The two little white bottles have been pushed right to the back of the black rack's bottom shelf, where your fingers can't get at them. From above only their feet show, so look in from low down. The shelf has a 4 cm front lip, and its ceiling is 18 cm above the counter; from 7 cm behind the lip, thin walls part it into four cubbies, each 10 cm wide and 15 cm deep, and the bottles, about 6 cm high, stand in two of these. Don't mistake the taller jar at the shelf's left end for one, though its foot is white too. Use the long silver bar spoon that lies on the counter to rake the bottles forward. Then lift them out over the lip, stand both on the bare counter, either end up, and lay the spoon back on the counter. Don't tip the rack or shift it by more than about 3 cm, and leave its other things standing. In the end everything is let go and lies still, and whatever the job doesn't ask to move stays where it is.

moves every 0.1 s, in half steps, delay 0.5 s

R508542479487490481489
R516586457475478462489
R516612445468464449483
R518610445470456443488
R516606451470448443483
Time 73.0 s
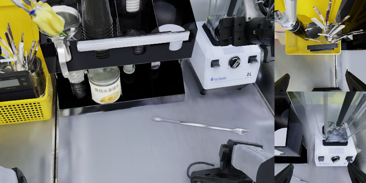C549 R562605398485556581598499519092 L408606370492590544599501514092

R514608453468442447488
R512606455468438453483
R510606455467434457488
R506602454467430463487
R504602454467428467492
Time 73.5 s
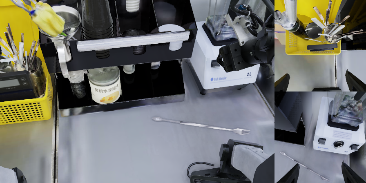C549 R563624389485574565592486537068 L408606370492590544599501514092

R500598456468424473500
R498598456470422477500
R496596454469420483500
R494594451469420487500
R494558471483442493500
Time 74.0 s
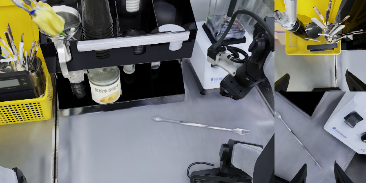C549 R564645379486591539566479572043 L408606370492590544599501514092

R497522490494466496500
R500502502504482498500
R498500504504488498500
R498500502502492498500
R498500502502494500500
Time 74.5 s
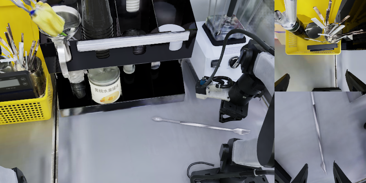C549 R563664369484598509527495596041 L408606370492590544599501514092

R498500502502494500500
R498500502502494500500
hold
R489530511502498500500
R480562520502502500500
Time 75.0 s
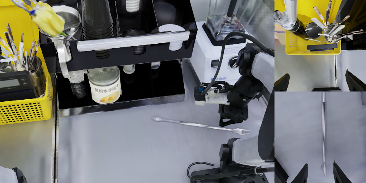C549 R563666368484598507518496598041 L408606370492590544599501514092

R477572508494504502500
R481566492490506501500
R489546493492506501495
R493536491494506500495
R495530492494506500492
R495528492494504500494
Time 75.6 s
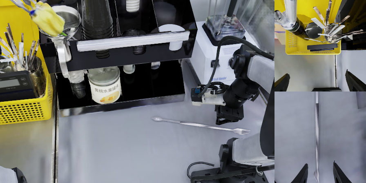C549 R562669373484598512514491599041 L408606370492590544599501514092

R497526492494504500491
R497526492496504500494
R497520492496500500500
R497514490
R497510490
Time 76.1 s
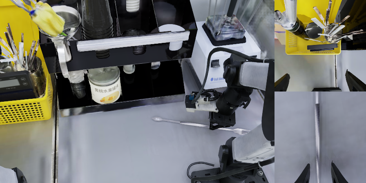C549 R560679373484598509516493599034 L408606370492590544599501514092

R499510490
R499510490
R497510490
R497510490
R497510490
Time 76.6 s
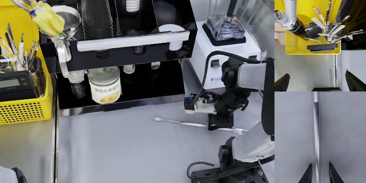C549 R559682373484598509516493598026 L408606370492590544599501514092

R499510490
R499510490
R497510490496498500474
R497510490496498500474
R499508492496500500493
R499508492
R499508492
R499508492
R499508492
R499508492
R499508492
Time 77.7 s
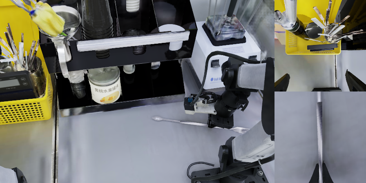C549 R559682373484598509516494598004 L408606370492590544599501514092

R499508492
R499508492
R499508492
R499508492
R499508492
R499508492 L523508462513518515495
R499508492 L548516424526538530495
R499508492 L569512413535556539493
R499508492 L574506432537568543500
R499508492 L569520463529572542495
R499508492 L568534481523572542500
R499508492 L569534492525574542495
R499508492 L569528494527574542500
R499508492 L573526496529574542500
R499508492 L576526498529574540500
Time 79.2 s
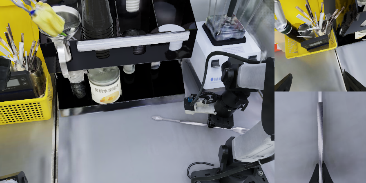C549 R559682373484598509516494598004 L419609357491577564598519491083

R499508492 L579524496531574539494
R499508492 L579524496533572539494
R499508492 L583522495535572539495
R499508492 L587522491535572537500
R498480500498500498497 L587522487539570535500
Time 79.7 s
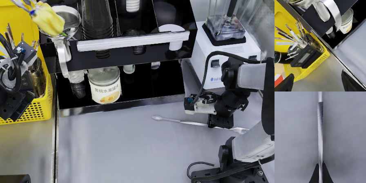C549 R559682373484598509516494598004 L431616356506564577579544457078

R500452506502500498497 L588522483541570533500
R493432509506494502497 L590522475543570534494
R488420525514492505497 L593522471544570532494
R477424514511482511497 L595524464546570530494
R464428499509472515497 L596526458548570528500
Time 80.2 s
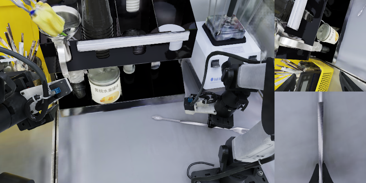C549 R559682373484598509516494599004 L450622357533549581536572441070

R449432488508460521497 L596532450550570528500
R437432483508452525497 L595538443550568528500
R431434480508448527497 L594548435548568528500
R430434478508446529497 L592558431548568528500
R428434476508448531497 L586582433541566533500
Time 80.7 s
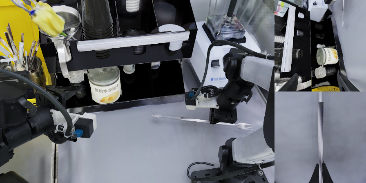C549 R558672370483598504511498599004 L469627354561535571498590457063

R426436474508448531497 L582604434535566539500
R422442476502456528497 L552576458524544530500
R418448477498462524497 L522532478515524515500
R411456483496470520497 L507494489512512501500
R409462485495476518497 L507484491508508497500
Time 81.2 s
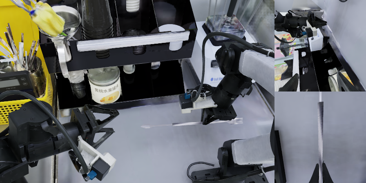C549 R549663363473596494484501599004 L487633344582526550475596491062

R417466485493486513497 L507486493506506496500
R427466486495494512497 L507488493504506496500
R437466487497500510497 L507488493504506496500
R443466485497504510497 L507488493504506496500
R465480489496506506497 L507488493504506496500
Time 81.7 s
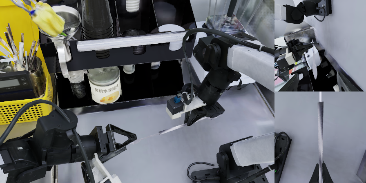C549 R534655356466592481450500587004 L497646338587536534458590511062

R485492493496508502497 L507488493504506496500
R492494497496506502497 L507490493504506496500
R492494499498504504497 L504492494502504498500
R492492499 L502494496
R492492499 L502496496
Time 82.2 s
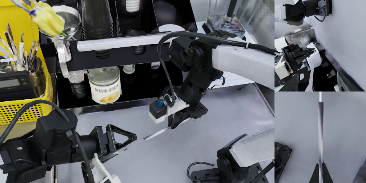C549 R523653352467591476443501582004 L497646338587536533458590511062

R492492499 L502496496
R492492499 L502496496
R492492499 L502496498
R492492499 L500496498
R494492500 L500496498
R494494500 L500496498
R494494502 L500496498
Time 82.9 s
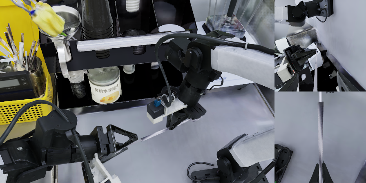C549 R522653351467591475444502583004 L498645337588535533459590513062

R496494502 L500496498
R496494502
R496494502
R496494502
R496494502
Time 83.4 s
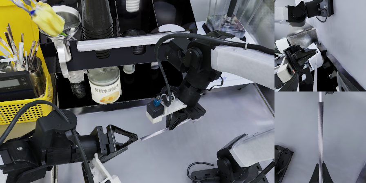C549 R522653351467591475445503583004 L498645337588535533459590513062

R496494502 L502496500
R498496502 L502496500
R498496502 L502496500
R498496502 L502496500
R498496502 L502496500
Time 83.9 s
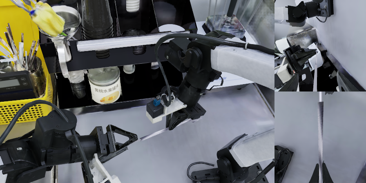C549 R522652351466591475445503583004 L497645337588535533459590514062

R498496502 L502496500
R498496502 L502496500
R498496502 L502496500
R500496504 L502496502
R500496502 L500496502
L500496502
L502496502
L502496502
L502496502
L502494500502500498479
L504494496500500498479
L504494496500500498460
L502494502500498498460
L500494506502496498476
L498500506
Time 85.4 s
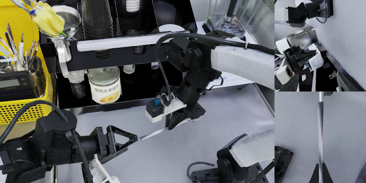C549 R522652351466590475445503583004 L498645337588535532459590514062

L498500506
L498500506
L498500506
L498500506
L498500506
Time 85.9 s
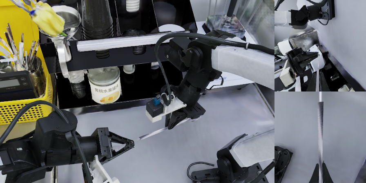C549 R521652351465591475445502583004 L498644335589534530460591515004

L498500506
L498500504
L498502504
L498500504
L498502504
L498500506
L498500506
L498502504
L498500504
L498502504
L498500504
L498502506
L498502504
L498502504
L498502506
L498502504
L498502504
L498502506
L498502506
L498502506
L498502504
L498502504
R500502500500500500518 L498502504
R500500500500500500518 L498502504
R500502500500500498513 L498502504
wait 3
R508496501500500498519
R512490501500500500519
R532462505502500500509
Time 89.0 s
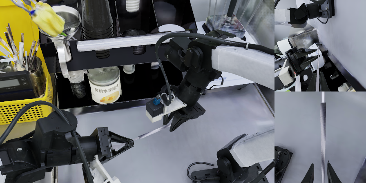C549 R521652351465590475445501583021 L498644336588534532460590515004

R550434506504502500500
R551424520520512506500
R546432530532522507500
R541452533538538505500 L507476515487476487497
R541468537540550503500 L512450531474450474497
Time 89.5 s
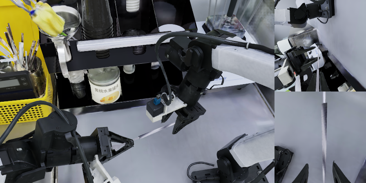C549 R522651351466590474445503584039 L498644336588534532460590515004

R545474540536564505500 L516448545467432467497
R549478542528572504500 L517446560463420465497
R555486539520578506500 L522452570465412461497
R561490541515582507500 L524456574467408457497
R567494538511586511500 L525464582473410458497
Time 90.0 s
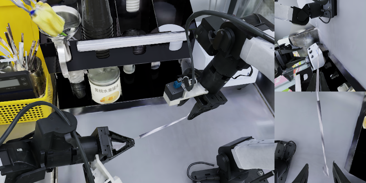C549 R530638354459591490456490589039 L499643336589533533461591513004

R569494538509586513500 L525468586477412458497
R573496534507586517500 L524468602483418459497
R576498532507588519500 L525470612489424459497
R580498527506586521500 L523478616495436465497
R582498525506586523500 L517486618496444472497
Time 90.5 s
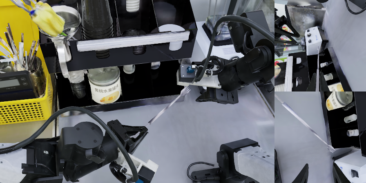C549 R537628363455583534499462592039 L506638342576527559480596481004

R585500519508586523500 L513494609500460480497
R585500515508586525500 L516496606503472486497
R590500509510586527500 L512502603505480490497
R592500507510588527500 L512506601504484494497
R592500503512586527500 L514508599504488496497
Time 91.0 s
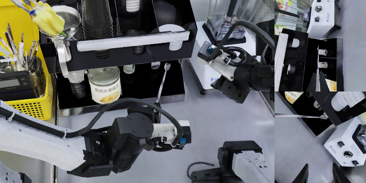C549 R551622370474570566555454570039 L514637362543523587515594469004

R594500502512586527500 L516508600504490496497
R566500501508562521500 L519512560502492502497
R534498501505534514500 L522518522497494508497
R518502501502518506500 L524512502497492510497
R516502501500512502500 L524506502498488506497
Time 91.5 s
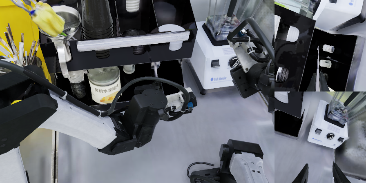C549 R564618373498560580586461532039 L515639381528518594529592474004

R516502501498510500500 L520498502500490502497
R514502501498510498500 L512494503500492500497
R512502501498508498500 L506494504500494500497
R516502501498508498500 L508496505
R514502501498508498500 L508492503
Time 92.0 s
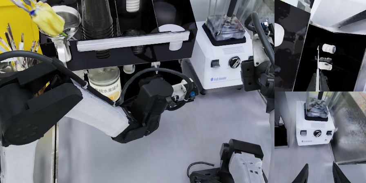C549 R573616374515556582596472501039 L517644392521520596529592474004

R512502501498506498500 L508492503
R512502501498506498500 L508494503
R512502503498506498500 L510492503
R512502503498506496500 L510492503
R512502501498506498500 L510492503
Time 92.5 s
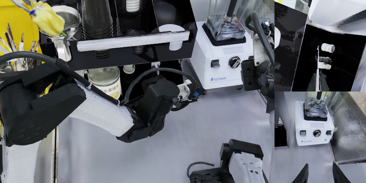C549 R573616374516556581596473500039 L518644392518522596529592474004

R512502501498506498500 L510494503
R512502503498506498500 L510492503
R512502503498506496500 L508496503
R512502501498506496500 L506500500
R512502501498506498500 L506500500
R512502501498506498500 L506500500
R512502503498506498500 L506500500
R512502503498506498500 L506500500
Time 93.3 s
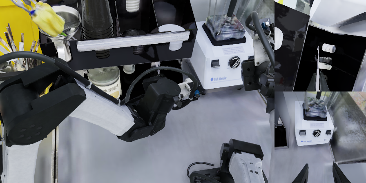C549 R573616374516556581596473500039 L518643392517521596530592474004

R512502501498506496500 L506500500
R512502501498506498500
R512502503498506498500
R510502503498506498500
R512502501498506496500
R512502501498506498500
R512502501498506498500
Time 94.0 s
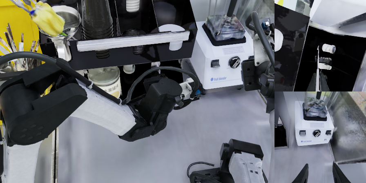C549 R573616374516556581596473500039 L519643392517521596529592475004

R512502503498506498500 L508508501500500496497
R512502503498506496500 L516512501498500494497
R512502501498506496500 L514516499498500494497
R512502501498506498500 L508510499498500494497
R512502501498506498500 L504514500496498494497
R512502503498506498500 L504518500495498494497
R512502503498506496500 L505516492494498496497
R512502501498506496500 L506518480494500498497
R512502501498506498500 L506518472
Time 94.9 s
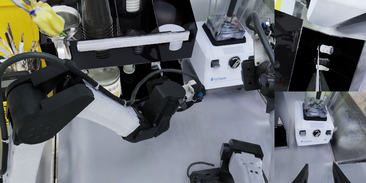C549 R573616374516556581596473499039 L521646393517522596530592474004

R512502501498506498500 L507516468
R512502503498506498500 L507514468494500500497
R512502503498506496500 L505514468494500500497
R512502501498506496500 L505512466494502498497
R512502501498506498500 L503510466494504498497
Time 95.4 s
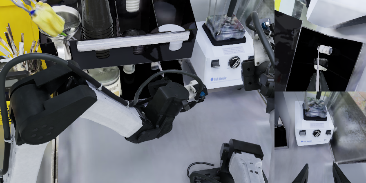C549 R573616374516556581596473499039 L522647391516522596533591474004

R512502501498506498500 L503510466494504498497
R512502503498506498500 L505508464492504497497
R512502503498506496500 L505508464492506497497
R512502501498506496500 L505506464495506494497
R512502501498506498500 L505508464495506494497
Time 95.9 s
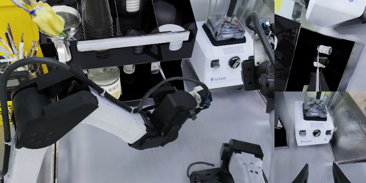C549 R573616374516556581596473499039 L524647386513522597532591475004

R512502501498506498500 L505508462492506495497
R512502503498506498500 L503506462492506495497
R512502503498506496500 L503506464493506493497
R512502501498506496500 L505506466493508493497
R512502501498506498500 L505506466493508493497
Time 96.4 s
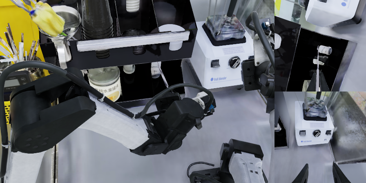C549 R573616374516556581596473499039 L525647380512523597532591474004

R512502501498506498500 L505506464493508493497
R512502503498506498500 L505506464493508493497
R512502503498506496500 L505506464493508493497
R512502501498506496500 L505504464493508493497
R512502501498506498500 L505504464493508493497
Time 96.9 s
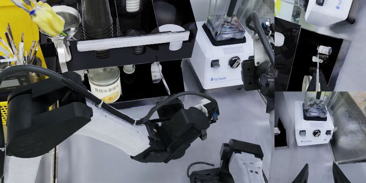C549 R574616374516556581596473499039 L525646374512524596532591474004

R512502501498506498500 L507504464493508493497
R512502503498506498500 L509502467493508491497
R512502503498506496500 L511502467493508491497
R512502501498506496500 L511500467491508491497
R512502501498506498500 L513500465491508489497
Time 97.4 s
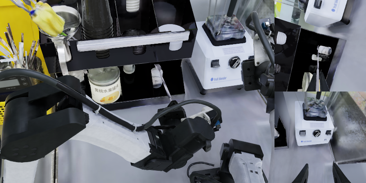C549 R574616374516556581596473499039 L526646368512524596531591473004

R512502501498506498500 L513498465491508487497
R512502503498506498500 L513498465491508487497
R512502503498506496500 L513498467491508489497
R512502501498506496500 L513496467491506487497
R512502501498506498500 L512468477491506487497
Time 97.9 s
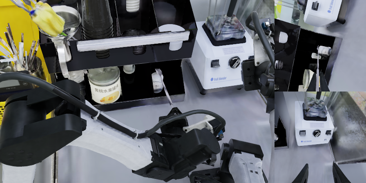C549 R574616374516556581596473499039 L526646363512524596530592473004

R512502501498506498500 L511440485491504487497
R512502503498506498500 L509444493493504485497
R512502503498506496500 L508454497495504482497
R512502501498506496500 L502472498497502488497
R512502501498506498500 L500480498497502490497
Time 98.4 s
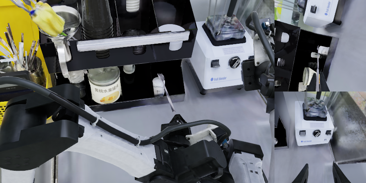C549 R574616374516556581596473499039 L528646357513525596529592472004

R512502501498506498500 L500478500499502490497
R512502503498506498500 L498478500499502492497
R512502503498506496500 L498478500499502492497
R512502501498506496500 L498478500499502492497
R512502501498506498500 L496478500499500492497
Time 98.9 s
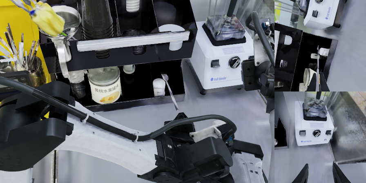C549 R574616374516556581596473499039 L529642355515528595530590469004

R512502501498506498500 L496478500499500492497
R512502503498506498500 L496478500499500492497
R512502503498506496500 L498476500501500492497
R512502501498506496500 L498476500501502492497
R512502501498506498500 L498476500501502492497
R512502501498506498500 L498478500500500494497
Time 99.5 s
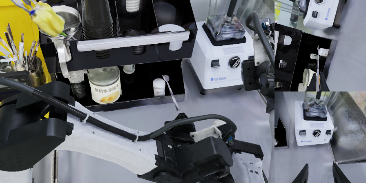C549 R574615374516556581596473499039 L529642355516528595530590468004

R512502503498506498500 L496480500
R512502503498506496500 L496478500
R512502501498506496500 L496478500500502494497
R512502501498506498500 L496478500500502494497
R512502501498506498500 L496480500
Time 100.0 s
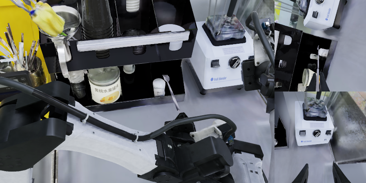C549 R574615374516556581596473499039 L530642355516528595532589468004

R512502503498506498500 L494480500
R512502503498506496500 L494480500
R512502501498506496500 L496480500
R512502501498506498500 L496480500
R512502501498506498500 L494480500
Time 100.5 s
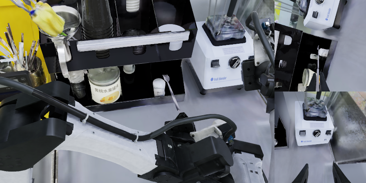C549 R574615374516556581596473499039 L530641355516528595532589468004

R512502503498506498500 L495470492498506500497
R512502503498506496500 L495460486498512506497
R512502501498506496500 L494448479498514506497
R512502501498506498500 L492442479498514506497
R512502501498506498500 L454456472496512504497
R512502503498506498500 L419470465494512500497
R512502503498506496500 L390480467496508498497
R512502501498506496500 L384490475496504498497
R512502501498506498500 L383496485
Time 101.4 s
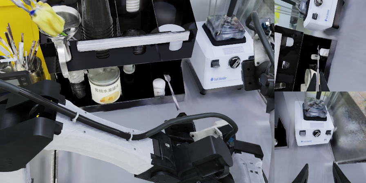C549 R574615374516556581596473499039 L529638353519530594526590466004

R512502501498506498500 L380498490500498496497
R512502503498506498500 L414506521504498496497
R512502503498506496500 L448514552506500498497
R512502501498506496500 L466524572507500509497
R512502501498506498500 L466536575508504521497
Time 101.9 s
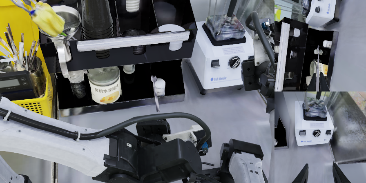C549 R574615374516556581596473499039 L515633347524532592522590463004

R512502501498506498500 L472540572508506523497
R512502503498506498500 L476546572506508525497
R512502503498506496500 L480550575504508522497
R512502501498506496500 L482554575504508520497
R512502501498506498500 L484552575503508518497
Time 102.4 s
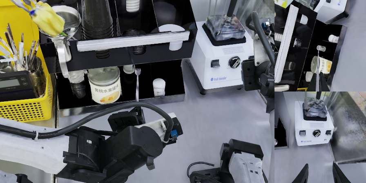C549 R574615374516556581596473499039 L501632354525527593533588466004

R512502501498506498500 L486550575503510516497
R512502503498506498500 L492540578503510510497
R512502503498506496500 L496530580505510506497
R512502501498506496500 L504520548502504506497
R512502501498506498500 L513506519500500506497
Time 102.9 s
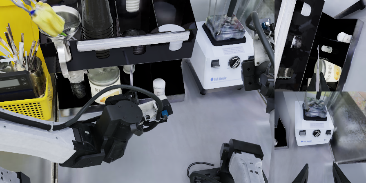C549 R574615374516556581596473499039 L497636371522521595533590472004

R512502501498506498500 L520492504498496502497
R512502503498506498500 L514494501498490500497
R512502503498506496500 L508498499498492498497
R512502501498506496500 L498498500500494496497
R512502501498506498500 L494496502
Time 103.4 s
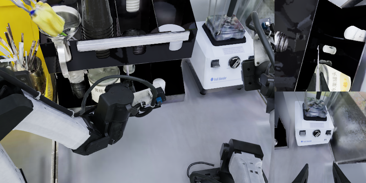C549 R574615374516556581596473499039 L495642386520519596531592475004

R512502501498506498500 L496496502
R512502503498506498500 L498496502
R512502503498506496500 L498496502
R512502501498506496500 L498496500
R512502501498506498500 L498496502
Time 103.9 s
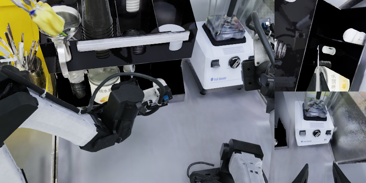C549 R574615374516556581596473499039 L498642386517521596530592474004

R512502501498506498500 L498496502
R512502503498506498500 L498496500
R512502503498506496500 L498496500
R512502501498506496500 L498496500
R512502501498506498500 L498496502
R512502501498506498500 L498496502
R512502503498506498500 L498496500
R512502503498506496500 L498496500
R512502501498506496500 L498496500
R512502501498506498500 L498496500
R512502501498506498500 L498496500
R512502503498506498500 L498496500
R512502501498506496500
R512502501498506496500
R512502501498506498500
R512502501498506498500
R510502503498506498500
R512502503498506496500 L500506500498498498497
R514502501498506496500 L500514500496498496497
R512502501498506496500 L502520500494498496497
R512502501498506498500 L502526500494498498497
R512502501498506498500 L504536500494498500497
R512502503498506496500 L504542500492498501497
R512502503498506496500 L507536491492498503497
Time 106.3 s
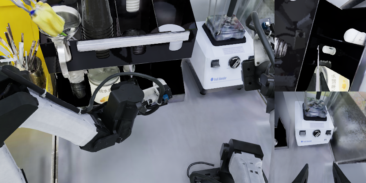C549 R574615374516556581596473499039 L498642386516521596532591475004

R512502501498506496500 L510526481494498504497
R512502501498506498500 L512520473
R512502501498506498500 L515518469
R512502503498506496500 L513516469
R510502503498506496500 L513514469
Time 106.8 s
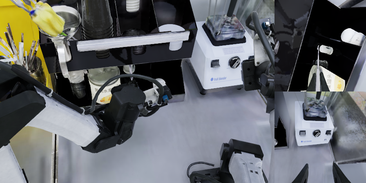C549 R574615374516556581596473499039 L498645386516522596535590473004

R512502501498506496500 L511512469
R514502501498506498500 L511512469494502500497
R514502501498506498500 L511510469494502500497
R512502501498506498500 L513510467494504500497
R508502503 L513510467494504500497
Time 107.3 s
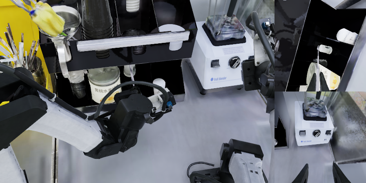C549 R574615374516556581596473499039 L500646381513523596535590474004

R508502503 L513510467494506498497
R510502503 L513510467494506498497
R510502503 L513510467494506498497
R510502503 L511510465494506500497
R510502503 L511510467494506500497
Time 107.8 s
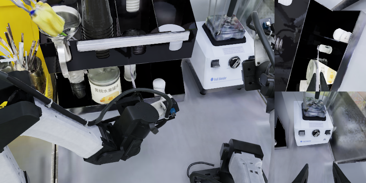C549 R574615374517556581596473498039 L501646376512523596535590474004

R510502503 L513510467494506498497
R510502503 L513510467494506498497
R510502503 L515510467494506498497
R510502503 L517508467494506498497
R510502503 L519508465494506498497
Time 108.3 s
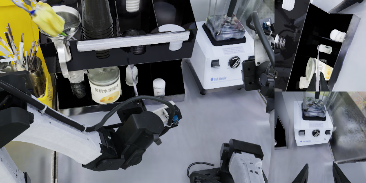C549 R574615374517556581596473498039 L502645370513524596535590473004

R510502503 L519506465494506496497
R508502503 L519506467494506496497
R510502503 L519506467492506495497
R510502503 L519504467492506495497
R510502503 L519504465493506493497
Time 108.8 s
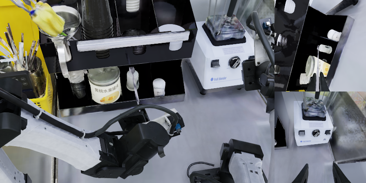C549 R574615374517556581596473498039 L503645364513524596534590473004

R510502503 L519504465493506491497
R510502503 L519504465493506491497
R510502503 L517504467493506491497
R510502503 L517504467493506491497
R510502503 L518476475495504494497
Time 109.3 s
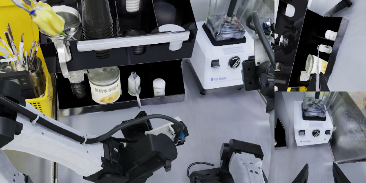C549 R574615374517556581596473498039 L504645358513525596533590472004

R510502503 L519446486495502494497
R510502503 L519452491495502492497
R510502503 L514464497497500488497
R510502503 L506488496498500494497
R510502503 L504496496
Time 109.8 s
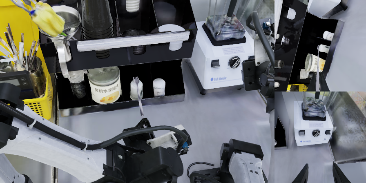C549 R574615374517556581596473498039 L506645353514525596533590471004

R510502503498504496500 L504496496
R510502503 L504496496
R510502503 L504496496
R510502503 L504496496
R510502503 L504496498
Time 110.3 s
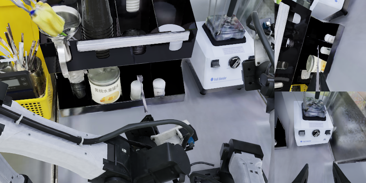C549 R574615374517556581596473498039 L508639351516527595535588469004

R510502503 L504496498
R510504503 L504496498
R510502503 L502498498
R510502503 L502498500
R510502503
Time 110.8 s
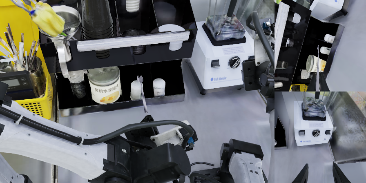C549 R574615374517556581596473498039 L508639351516527595536588469004

R510502503
R510502503
R510502503
R510502503
R510502503
R510502503
R510502503
R510502503
R510502503
R510502503
R508504503
R508504503 L489496487502518502497
R508504503 L480494472504536502497
R508504501 L470494475501544490497
R508504501 L477502486496544480497
R508504503 L491520491485542467497
R508504503 L497534490477544460497
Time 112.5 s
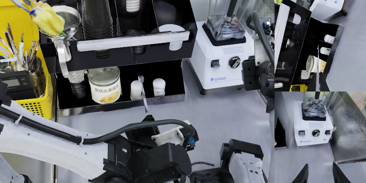C549 R574615374517556581596473498039 L509638351517527595537587468005

R508504501 L503552488467546455497
R510504501 L507562485458548452497
R510504501 L509582483448548454497
R508504503 L512592479439548455497
R508504503 L510604479431546460497
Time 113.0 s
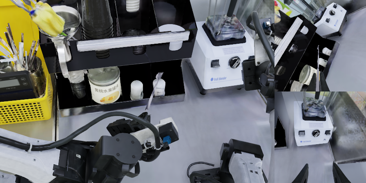C549 R574615374517556581596473498039 L506631348546519587552574457005

R508504503 L508614477425544466497
R508504501 L506618472430538478497
R508504501 L505618468437532491497
R508504501 L502610470450524504497
R508504503 L500600476461516511497
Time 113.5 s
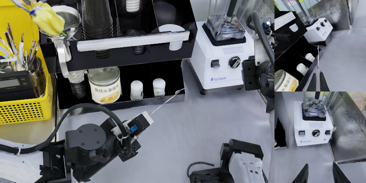C549 R574615374517556581596473498039 L505640350570517570560540430005

R510504501 L498610476466512521497
R510504501 L494622477468510529497
R508504503 L482636474467508537497
R508504503 L470650470464506545497
R508504501 L462646469464504545496
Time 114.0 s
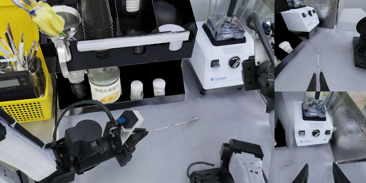C549 R574615374517556581596473498039 L507654350582525552552508415005

R508504501 L464624471469504538496
R508504503 L468606473475504530496
R510504503 L464604471476504528496
R510504501 L466594473478504526496
R508504501 L464592473478502526496
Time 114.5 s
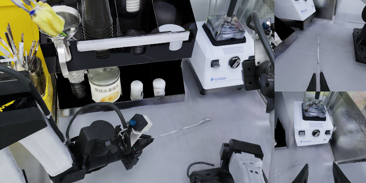C549 R574615374517556581596473498039 L511664350581534547549503413005

R508504503 L464582473482502525496
R508504503 L462572471484502523496
R508504501 L460566473484500523496
R508504501 L460564475484500521496
R508504501 L460562477484500521496
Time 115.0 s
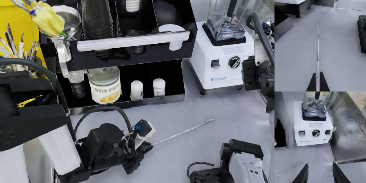C549 R574615374517556581596473498039 L511674350578545544548502413005

R508504503 L460564475484500521496
R508504501 L460564477484500521496
R510504501 L460564477484500521496
R510504501 L460564477484500521496
R508504503 L460564475484500521496
R508504503 L460564475484500521496
R508504501 L462560477486500521496
R508504501 L462556477486500519496
R508504503 L462556477486500519496
R508504501 L462556477486500519496
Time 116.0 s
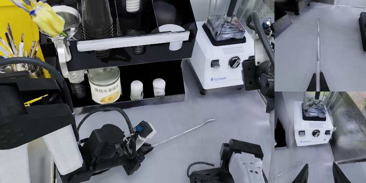C549 R574615374517556581596473498039 L511676350577546543548502412005

R508504501 L464556477486500519496
R510504501 L462556477486500519496
R508504501 L462556477486500519496
R508504503 L462554477486500519496
R508504503 L464554479486500519496
R508504501 L464554479486500519496
R508504501 L462554477486500519496
R510504501 L462554477486500519496
R510504501 L464554477486500519496
R508504503 L464552477487500517496
R508504503 L464552477487500517496
R508504501 L464552477487500517496
R508504501 L464546479487500517519
R508504501 L464540479487500517519
R508504501 L475512484493498509530
R510504501 L483488491500494504518
R510504501 L482452497502488498509
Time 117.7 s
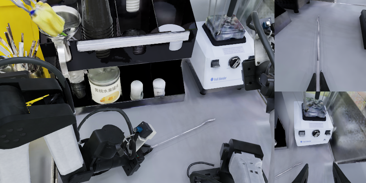C549 R574615374517556581596473498039 L511677350577548543548501412005

R508504503 L486414503507482491500
R508504503 L500390522514470479500
R508504501 L513392539518458475500
R508504501 L525424568518440477500
R508504501 L533440593522426476500
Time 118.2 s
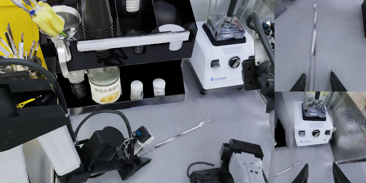C549 R574615374517556581596473498039 L507681347572557540548501412040

R510504501 L531458611524414476500
R510504501 L523468614524408480500
R508504503 L510474623526406482509
R508504503 L501476631528406482509
R508504501 L496490630527410486515
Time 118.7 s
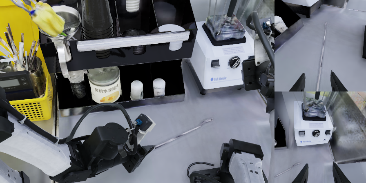C549 R574615374517556581596473498039 L508667350568549554561504421040

R508504501 L492496628525414488511
R508504501 L485502615519436489506
R508504501 L484502597515460491500
R510504501 L483500561509478493500
R508504501 L489498531507488493500
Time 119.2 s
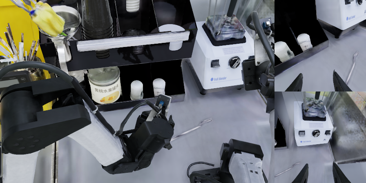C549 R574615374517556581596473498039 L520663373531532590594506465052

R508504503 L495494512504492494500
R508504501 L495494510504494494500
R508504501 L495494508504494496500
R508504501 L495496508502494496500
R510504501 L495496508502494496500
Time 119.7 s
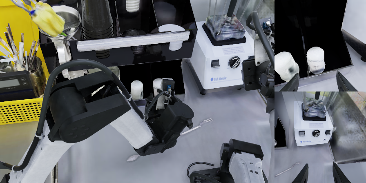C549 R574615374517556581596473498039 L520666392503523597600505496060

R508504501 L495496508502494496500
R508504503 L495498508502496496500
R508504501 L495498508502496496500
R508504501 L495498508502496496500
R508504501 L495498508502496496500
R510504501 L496498506502496496500
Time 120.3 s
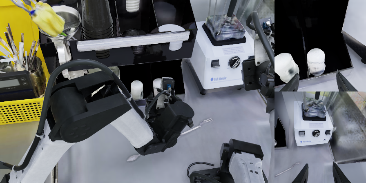C549 R574615374517556581596473498039 L520665392503522597600504496060

R508504501 L496498506502496496500
R508504503 L496498506502496496500
R508504503 L496498506502496496500
R508504501 L496498506502496496500
R510504501 L496498506
R510504501 L496498506
R508504501 L498498506
R508504503
R508504503
R508504501
R508504501
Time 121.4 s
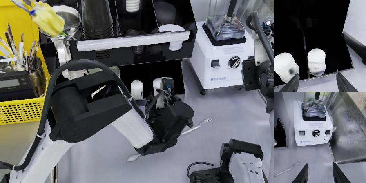C549 R574615374517556581596473498039 L520665393502522598600503498060

R508504501
R510504501
R510504501
R508504503 L503500508
R508504503 L507500519500500502500
R508504501 L508500527500500504495
R508504501 L510500529498502504495
R508504501 L510502527498504506500
R508504501 L508504525498506506500
R510504501 L513506511498504506500
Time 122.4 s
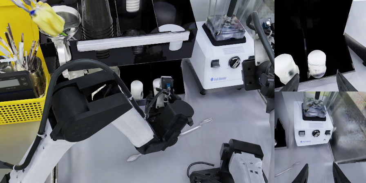C549 R574615374517556581596473498039 L520665394501521598600502499060

R510504501 L520506502498502504500
R508504503 L528504496
R508504503 L529504494498500502500
R508504501 L524504498500498502500
R508504501 L524504500500496502500
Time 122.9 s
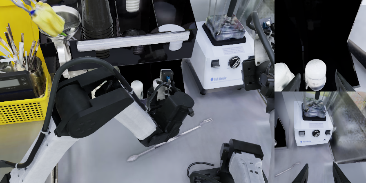C549 R574615374517556581596473498039 L520664400498520598600500502056

R508504501 L524506498
R508504501 L524506498498498502500
R508504501 L518506499
R508504501 L512504501
R508504501 L508506497
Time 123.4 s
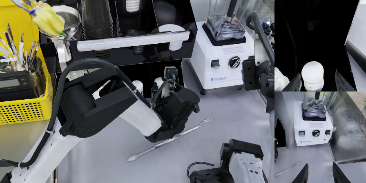C549 R574615374517556581596473498039 L523664403496520598600501504056

R508504503 L506506495498504504500
R506504502 L509506493498504504500
R506504502 L509506493498504504500
R508504501 L509506493498506504500
R508504501 L509506493498506504500
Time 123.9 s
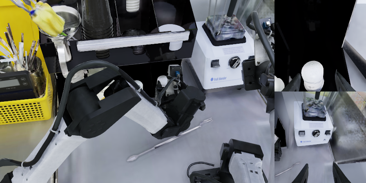C549 R574615374517556581596473498040 L526664405494520598600501506056

R508504501 L511506491498506504500
R508504503 L511506491498506504500
R506504502 L511506491498506504500
R506504502 L509506491498506504500
R506504502 L509506491498506504500
R506504502 L507506493498504504500
R506504502 L506506495
R506504500 L506506495
R504504500 L506506495
R504504500 L506506495
R506504500 L506506495
R506504500 L504506496
R506504500 L504506496
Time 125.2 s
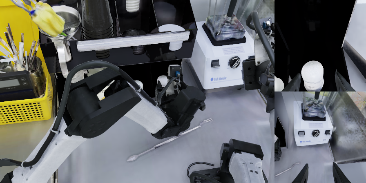C549 R574615374518556581596473498040 L526665405494520598600501506056

R506504500 L504504496
R506504500 L504504496
R504504500 L502502496
R504504500
R504504500 L502500496
R506504500
R506504500 L494502502500498500500
R506504500 L483502507500494500500
R506504500 L477504510500490500500
R506504500 L473504514500486500500
R504504500 L476502518502486498500
R504504500 L478500526504486494500
R506504500 L477498534504484494500
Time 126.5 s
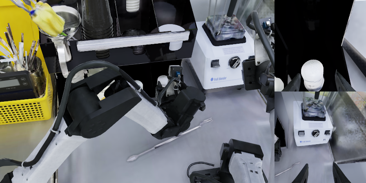C549 R574615374518556581596472498040 L526665405494521598600502505056

R506504500 L477498538504484494500
R506504500 L486494523504488494500
R506504500 L493492507504492494500
R506504500 L496492502504494494500
R506504500 L494490504504494494500
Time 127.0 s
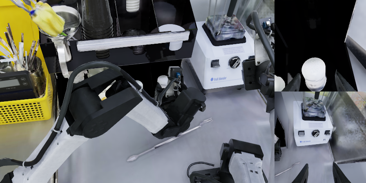C549 R574615374518556581596472498040 L525667406492523597600505507056

R506504500 L492492505502492494500
R504504500 L492492505502492496500
R504504500 L492490505504494494500
R504504500 L492490505504494494500
R506504500 L490490505504494494500
R506504500 L490492505504494496500
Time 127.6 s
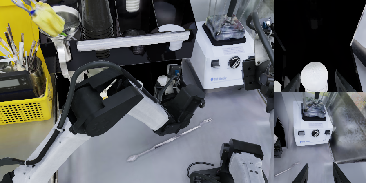C549 R574615374518556581596472498040 L524668408489522597599505510056

R504504500 L490492505504494496500
R504504500 L490492505504494496500
R506504500 L490494503504494496500
R506504500 L490494503502494496500
R504504500 L490494503502494496500
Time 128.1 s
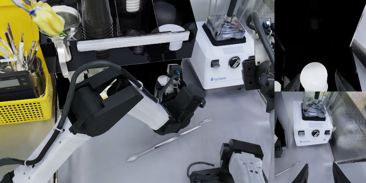C549 R574615374518556581596472498040 L525668409489522597599505510056

R504504500 L490494505502494496500
R506504500 L490494505504494496500
R506504500 L490494503504494496500
R506504500 L490494503502494496500
R506504500 L490496503502494498500
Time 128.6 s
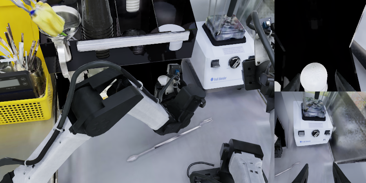C549 R574615374518556581596472498040 L525668409489522597599504510056

R506504500 L490494503502494496500
R506504500 L490494505502494496500
R506504500 L490494505504494496500
R506504500 L490494503504494496500
R504504500 L490494503502494496500
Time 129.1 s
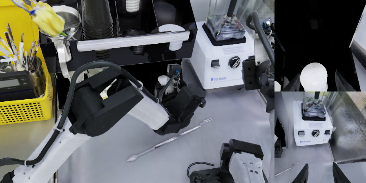C549 R574615374518556581596472498040 L525668409489522597599504510056

R504504500 L490494503502494498500
R504504500 L490494505502494496500
R504504500 L490494505504494496500
R504504500 L490494503504494496500
R506504500 L490494503502494496478
R504504500 L490494503502494498478
R504504500 L490494503502494496490
R504504500 L490494503502494496492
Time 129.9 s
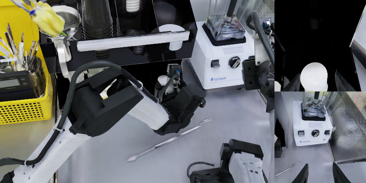C549 R574615374518556581596472498040 L525668409489522597599504510056

R504504500 L490494505502494496492
R502504500 L490494505502494498492
R502504500 L497488490510496501490
R502504500 L504484474518498505490
R504504500 L498462476515496507490
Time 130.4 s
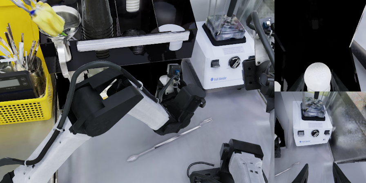C549 R574615374518556581596472498040 L525668409489522597599504510042

R504504500 L492452475509496515490
R504504500 L485434487507494511490
R504504500 L485414493510494503490
R504504500 L490410477510494497490
R502504500 L493418457509494493490
R502504500 L512442427503514492490
R502504500 L528462408496536494490
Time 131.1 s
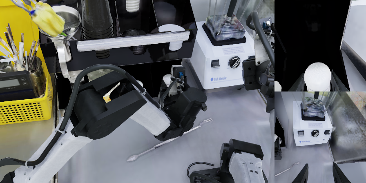C549 R574615374518556581596472498040 L527664406491515598599505509042

R504504500 L536474403493546491490
R504504500 L544476407491552489490
R504504500 L536500429491540487490
R502504500 L526526448491530487490
R502504500 L513548469493516489490
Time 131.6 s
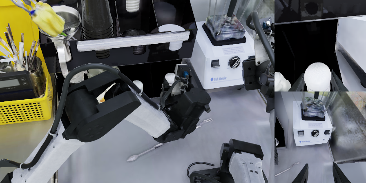C549 R574615374518556581596472498040 L528657399494514599600508505042

R504504500 L503564482493508491490
R504504500 L497564488492504495490
R502504500 L495554492494502498490
R502504500 L496530494498500494490
R504504500 L498522496499498492490
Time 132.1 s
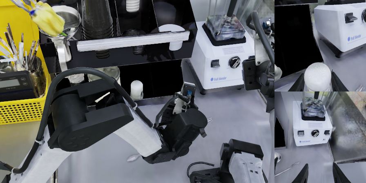C549 R574615374518556581596472498040 L535660383521520596597506478042

R504504500 L494516504500496496490
R504504500 L489510511500492498490
R504504500 L489512511500492498490
R504504500 L489512509498494498490
R502504500 L492512505
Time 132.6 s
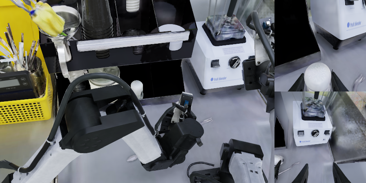C549 R574615374518556581596472498040 L536669382523522595597504475042

R502504500 L492512503
R502504500 L492512503
R504504500 L492512503
R504504500 L492510503
R502504500 L492512503
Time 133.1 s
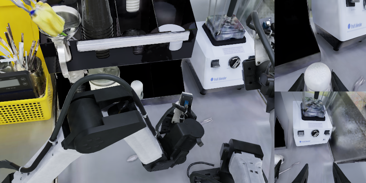C549 R574615374518556581596472498040 L536669383522520595597503477042

R502504500 L492510503
R502504500 L492510503
R504504500 L494510502
R504504500 L494510502
R504504500 L494510502
R502504500 L494512502
R502504500 L494510502
R502504500 L494510502
R504504500 L494510502
R504504500 L494510502
R504504500 L494510502
R504504500 L494510502
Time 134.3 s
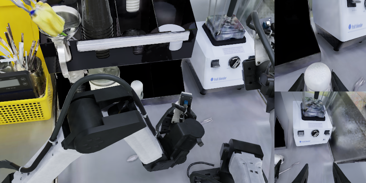C549 R574615374518556581596472498040 L536669383522520595597502477042

R504504500 L494510502
R504504500 L494510502
R502504500 L496510502
R502504500 L496510500
R502504500 L496510502
R504504500 L496510500500500504515
R504504500 L496510502500500504515
R502504500 L496506502500500502510
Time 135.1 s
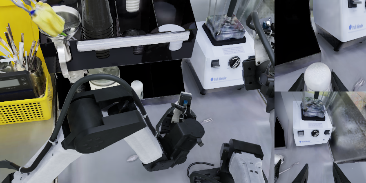C549 R574615374518556581596472498040 L536669383522520596598501478042

R502504500 L500486502
R502504500 L502480502
R504504500 L502480502
R504504500 L500470502502500496519
R502504500 L500460502502500496519
R502504500 L504416504503500492509
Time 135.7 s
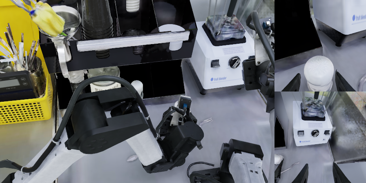C549 R574615374518556581596472498040 L535674382521523595597504478056

R502504500 L509370507505500488500
R502504500 L456364500509482483496
R504504500 L398382494511462483500
R504504500 L348418492511446489492
R504504500 L330436496513438487494
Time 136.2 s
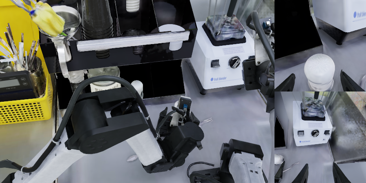C549 R574615374518556581596472498040 L534674382520524595597506478074

R502504500 L358460523513452483490
R502504500 L386482543514468479493
R502504500 L433494561511484483500
R504504500 L470494568509494493500
R504504500 L495500540
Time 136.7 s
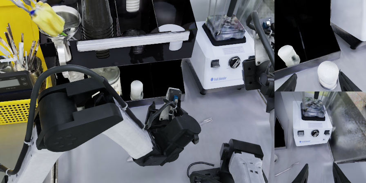C549 R574615374518556581596472498040 L522664380508526596599511489068

R504504500 L505502510500506504500
R502504500 L514484499500506500500
R502504500 L512478499502504496500
R502504500 L510476501504504496500
R502504500 L510474501504502494500
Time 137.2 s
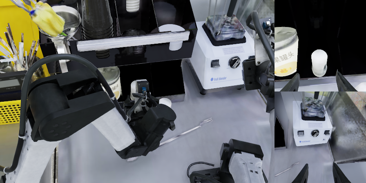C549 R574615374518556581596472498040 L501665390488521597599501512059

R502504500 L508474501504502494500
R504504500 L508476501504502496500
R504504500 L508474501504502496500
R504504500 L506476500504502496500
R504504500 L506476500504502496500
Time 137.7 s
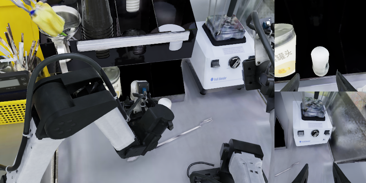C549 R574615374518556581596472498040 L501667390489522597599504510059

R502504500 L508476501
R502504500 L508476501504502496500
R504504500 L506476500504502496500
R504504500 L506476500504502496500
R502504500 L508476501504502496500
R502504500 L508476501504502496500
R502504500 L506474500504502496500
R502504500 L506476500504502496500
R504504500 L508476501504502496500
R504504500 L508474501504502496500
R502504500 L506476500504502496500
R502504500 L506474500504502496500
R504504500 L508476501
R504504500 L508474501504502496500
R502504500 L506474500504502496500
R502504500 L506474500504502496500
R502504500 L504480520504502496500
R502504500 L501484540
R502504500 L500488552
R504504500 L501486558
R504504500 L508480555504504498500
R502504500 L510478551504504496500
R502504500 L511474535506504496500
R502504500 L510476521504504498500
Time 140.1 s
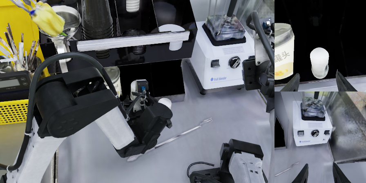C549 R574615374518556581596472498040 L501668392490522597599503510059

R502504500 L509478511
R502504500 L509478511
R502504500 L509478511
R502504500 L509478511
R502504500 L507478511
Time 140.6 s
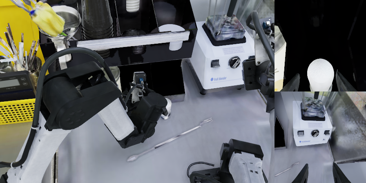C549 R574615374518556581596472498040 L499669401489523597599503511059

R504504500 L507478511
R504504500 L505480508
R502504500 L505480506
R502504500 L504480506
R502504500 L504480506
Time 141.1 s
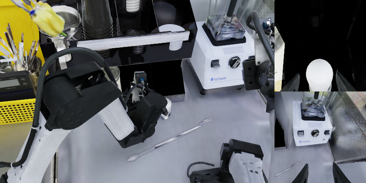C549 R575615374518556581596472498040 L500669402490523597599503510059

R502504500 L504480506
R502504500 L504480506
R502504500 L504480506
R502504500 L504480506
R502504500 L504482504
R502504500 L502484502
R502504500 L502486502
L502486502
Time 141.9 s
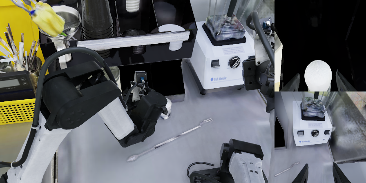C549 R575615374518556581596472498040 L500669402490523597600503509059

R502504500 L502486502
L502486502
L502486502
L502486502
L502488502
L502488500
L502488500
L500488500
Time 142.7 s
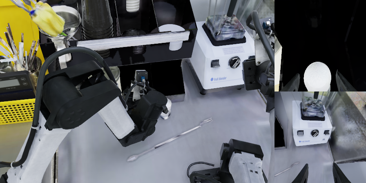C549 R575615374519556581596472498040 L501669403490522597600504509059

L500488500
L500488500502500498475
L500488500502500498475
L500490500502500498488
L500490500502500498489
L500490500502500498489
L500492500
L495488492508498501490
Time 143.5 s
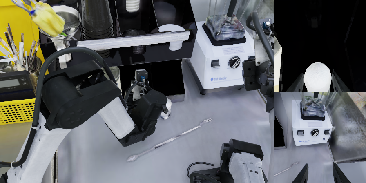C549 R575616374519556581596472498040 L501668403490522597600504509045

L491486483516498505490
L487472481511498509490
L484474477503496518490
L487460481501496516490
L493434481505498508490
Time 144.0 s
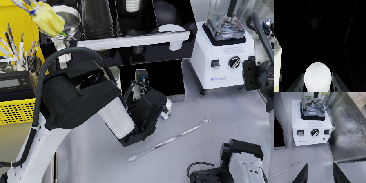C549 R575616374519556581596472498040 L501667403491521597600502509045

L499438464506498502490
L502458446502498500490
L501486416496504502490
L496498397494510500490
L493502391492510495490
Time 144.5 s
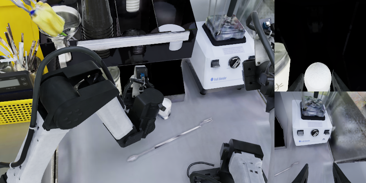C549 R575616374519556581596472498040 L500660403490513599599503510045

L492506395493510493490
L491526417495506492490
L487546437495502492490
L487568459495500494490
L490584471492500495490
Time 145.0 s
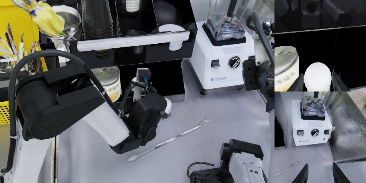C549 R575616374519556581596472498040 L501654391494515599600507505045

L490580479494498500490
L489562481
L491544483
L491540485
L495528492
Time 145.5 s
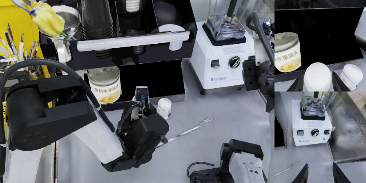C549 R575616374519556581596472498040 L502660379500519598600503499045

L498516498
L500506498
L500506496
L500506494
L500508494
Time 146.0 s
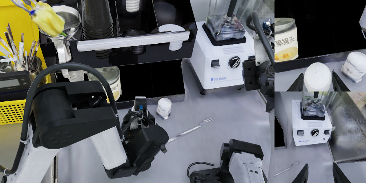C549 R575616374519556581596472498040 L502669378500521598600502499045

L500508494
L500508494
L500508494
L500508494
L500508494
L498506496
L498504498
L498504498
L498506496
L498506496
L498506496
L498504496
L498506498
L498504498
L498504496
L498504496
L498504496
L498504496
L498504496
L498504496
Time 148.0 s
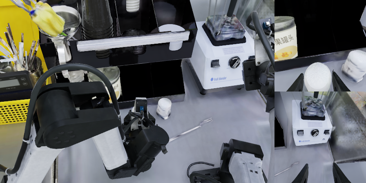C549 R575616374519556581596472498040 L502670378500521598600502500045

L498504498
L498504498
L498504498
L498504498500502500514
L498504498500502500510
L498504498500502500505
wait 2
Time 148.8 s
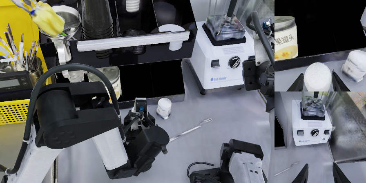C549 R575616374519556581596472498040 L502670378500521598600502500045

hold
hold
L498502498500502502520
L498502498500502502520
L500502500498502502510
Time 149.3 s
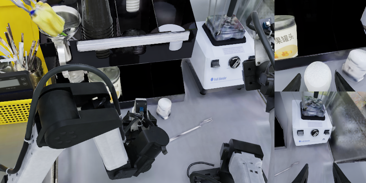C549 R575616374519556581596472498040 L502671378499521598600502500054

hold
hold
hold
L501474490496502502500
L502448480492504499500
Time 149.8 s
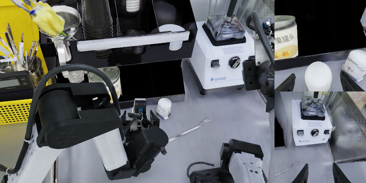C549 R575616374519556581596472498040 L502671378500520598600501500074

L514406477495506486500
L526384480498504474500
L522392478496502476500
L520398478496502476500
L482412472484506479500
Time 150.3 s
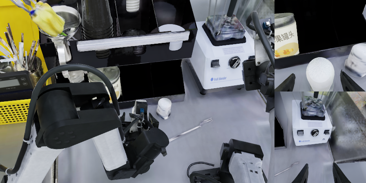C549 R575616374519556581596472498040 L500672377499524597600510499074

L444428467471508484500
L437424463464512479500
L441426457462514477500
L441434457459516481500
L443434457457518483500
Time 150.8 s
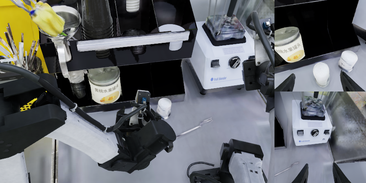C549 R575616374519556581596472498040 L500657370502532595599511494074

L476454472471512482500
L505478486485508483500
L514496495493504491500
L506496500496500494500
L504492504
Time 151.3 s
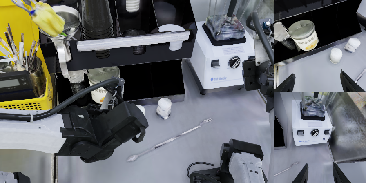C549 R575616374519556581596472498040 L485646361508554584598511484074

L502490504
L502488506
L500488506
L500488506502496496500
L500488506502496496500
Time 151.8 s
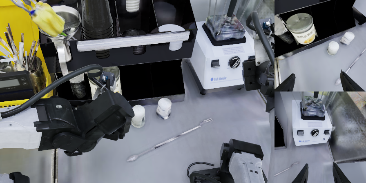C549 R575616374519556581596472498040 L482643356516564575597503477074

L500488506502496496500
L500488506502496496500
L500488506502496496500
L500488506502496496500
L500488506
L500488506
L500488506
L500488506
L500490506
L500492504
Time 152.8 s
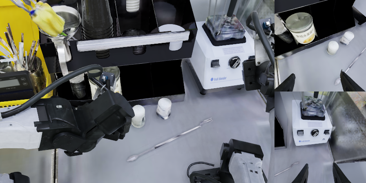C549 R575616374519556581596472498040 L482643356516564575597503477074

L498496504
L498496502
hold
hold
hold
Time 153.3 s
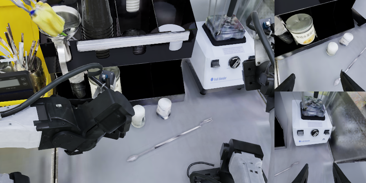C549 R575616374519556581596472498040 L482642357516564575597502478074

hold
hold
hold
hold
hold
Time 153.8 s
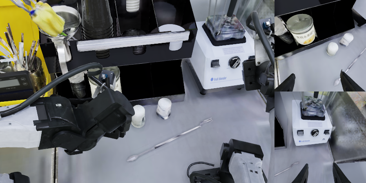C549 R575616374519556581596472498040 L482642357516564575597502478074

hold
hold
hold
hold
hold
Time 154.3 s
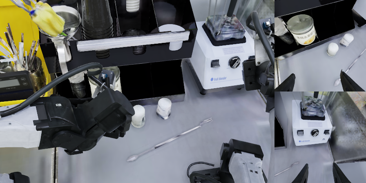C549 R575616374519556581596472498040 L482641357516564576598502478074

hold
hold
hold
hold
hold
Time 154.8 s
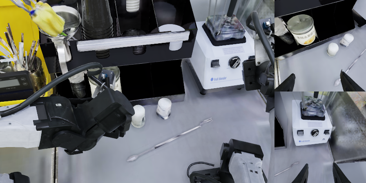C549 R575616374519556581596472498040 L482641357516564576598502478074

done
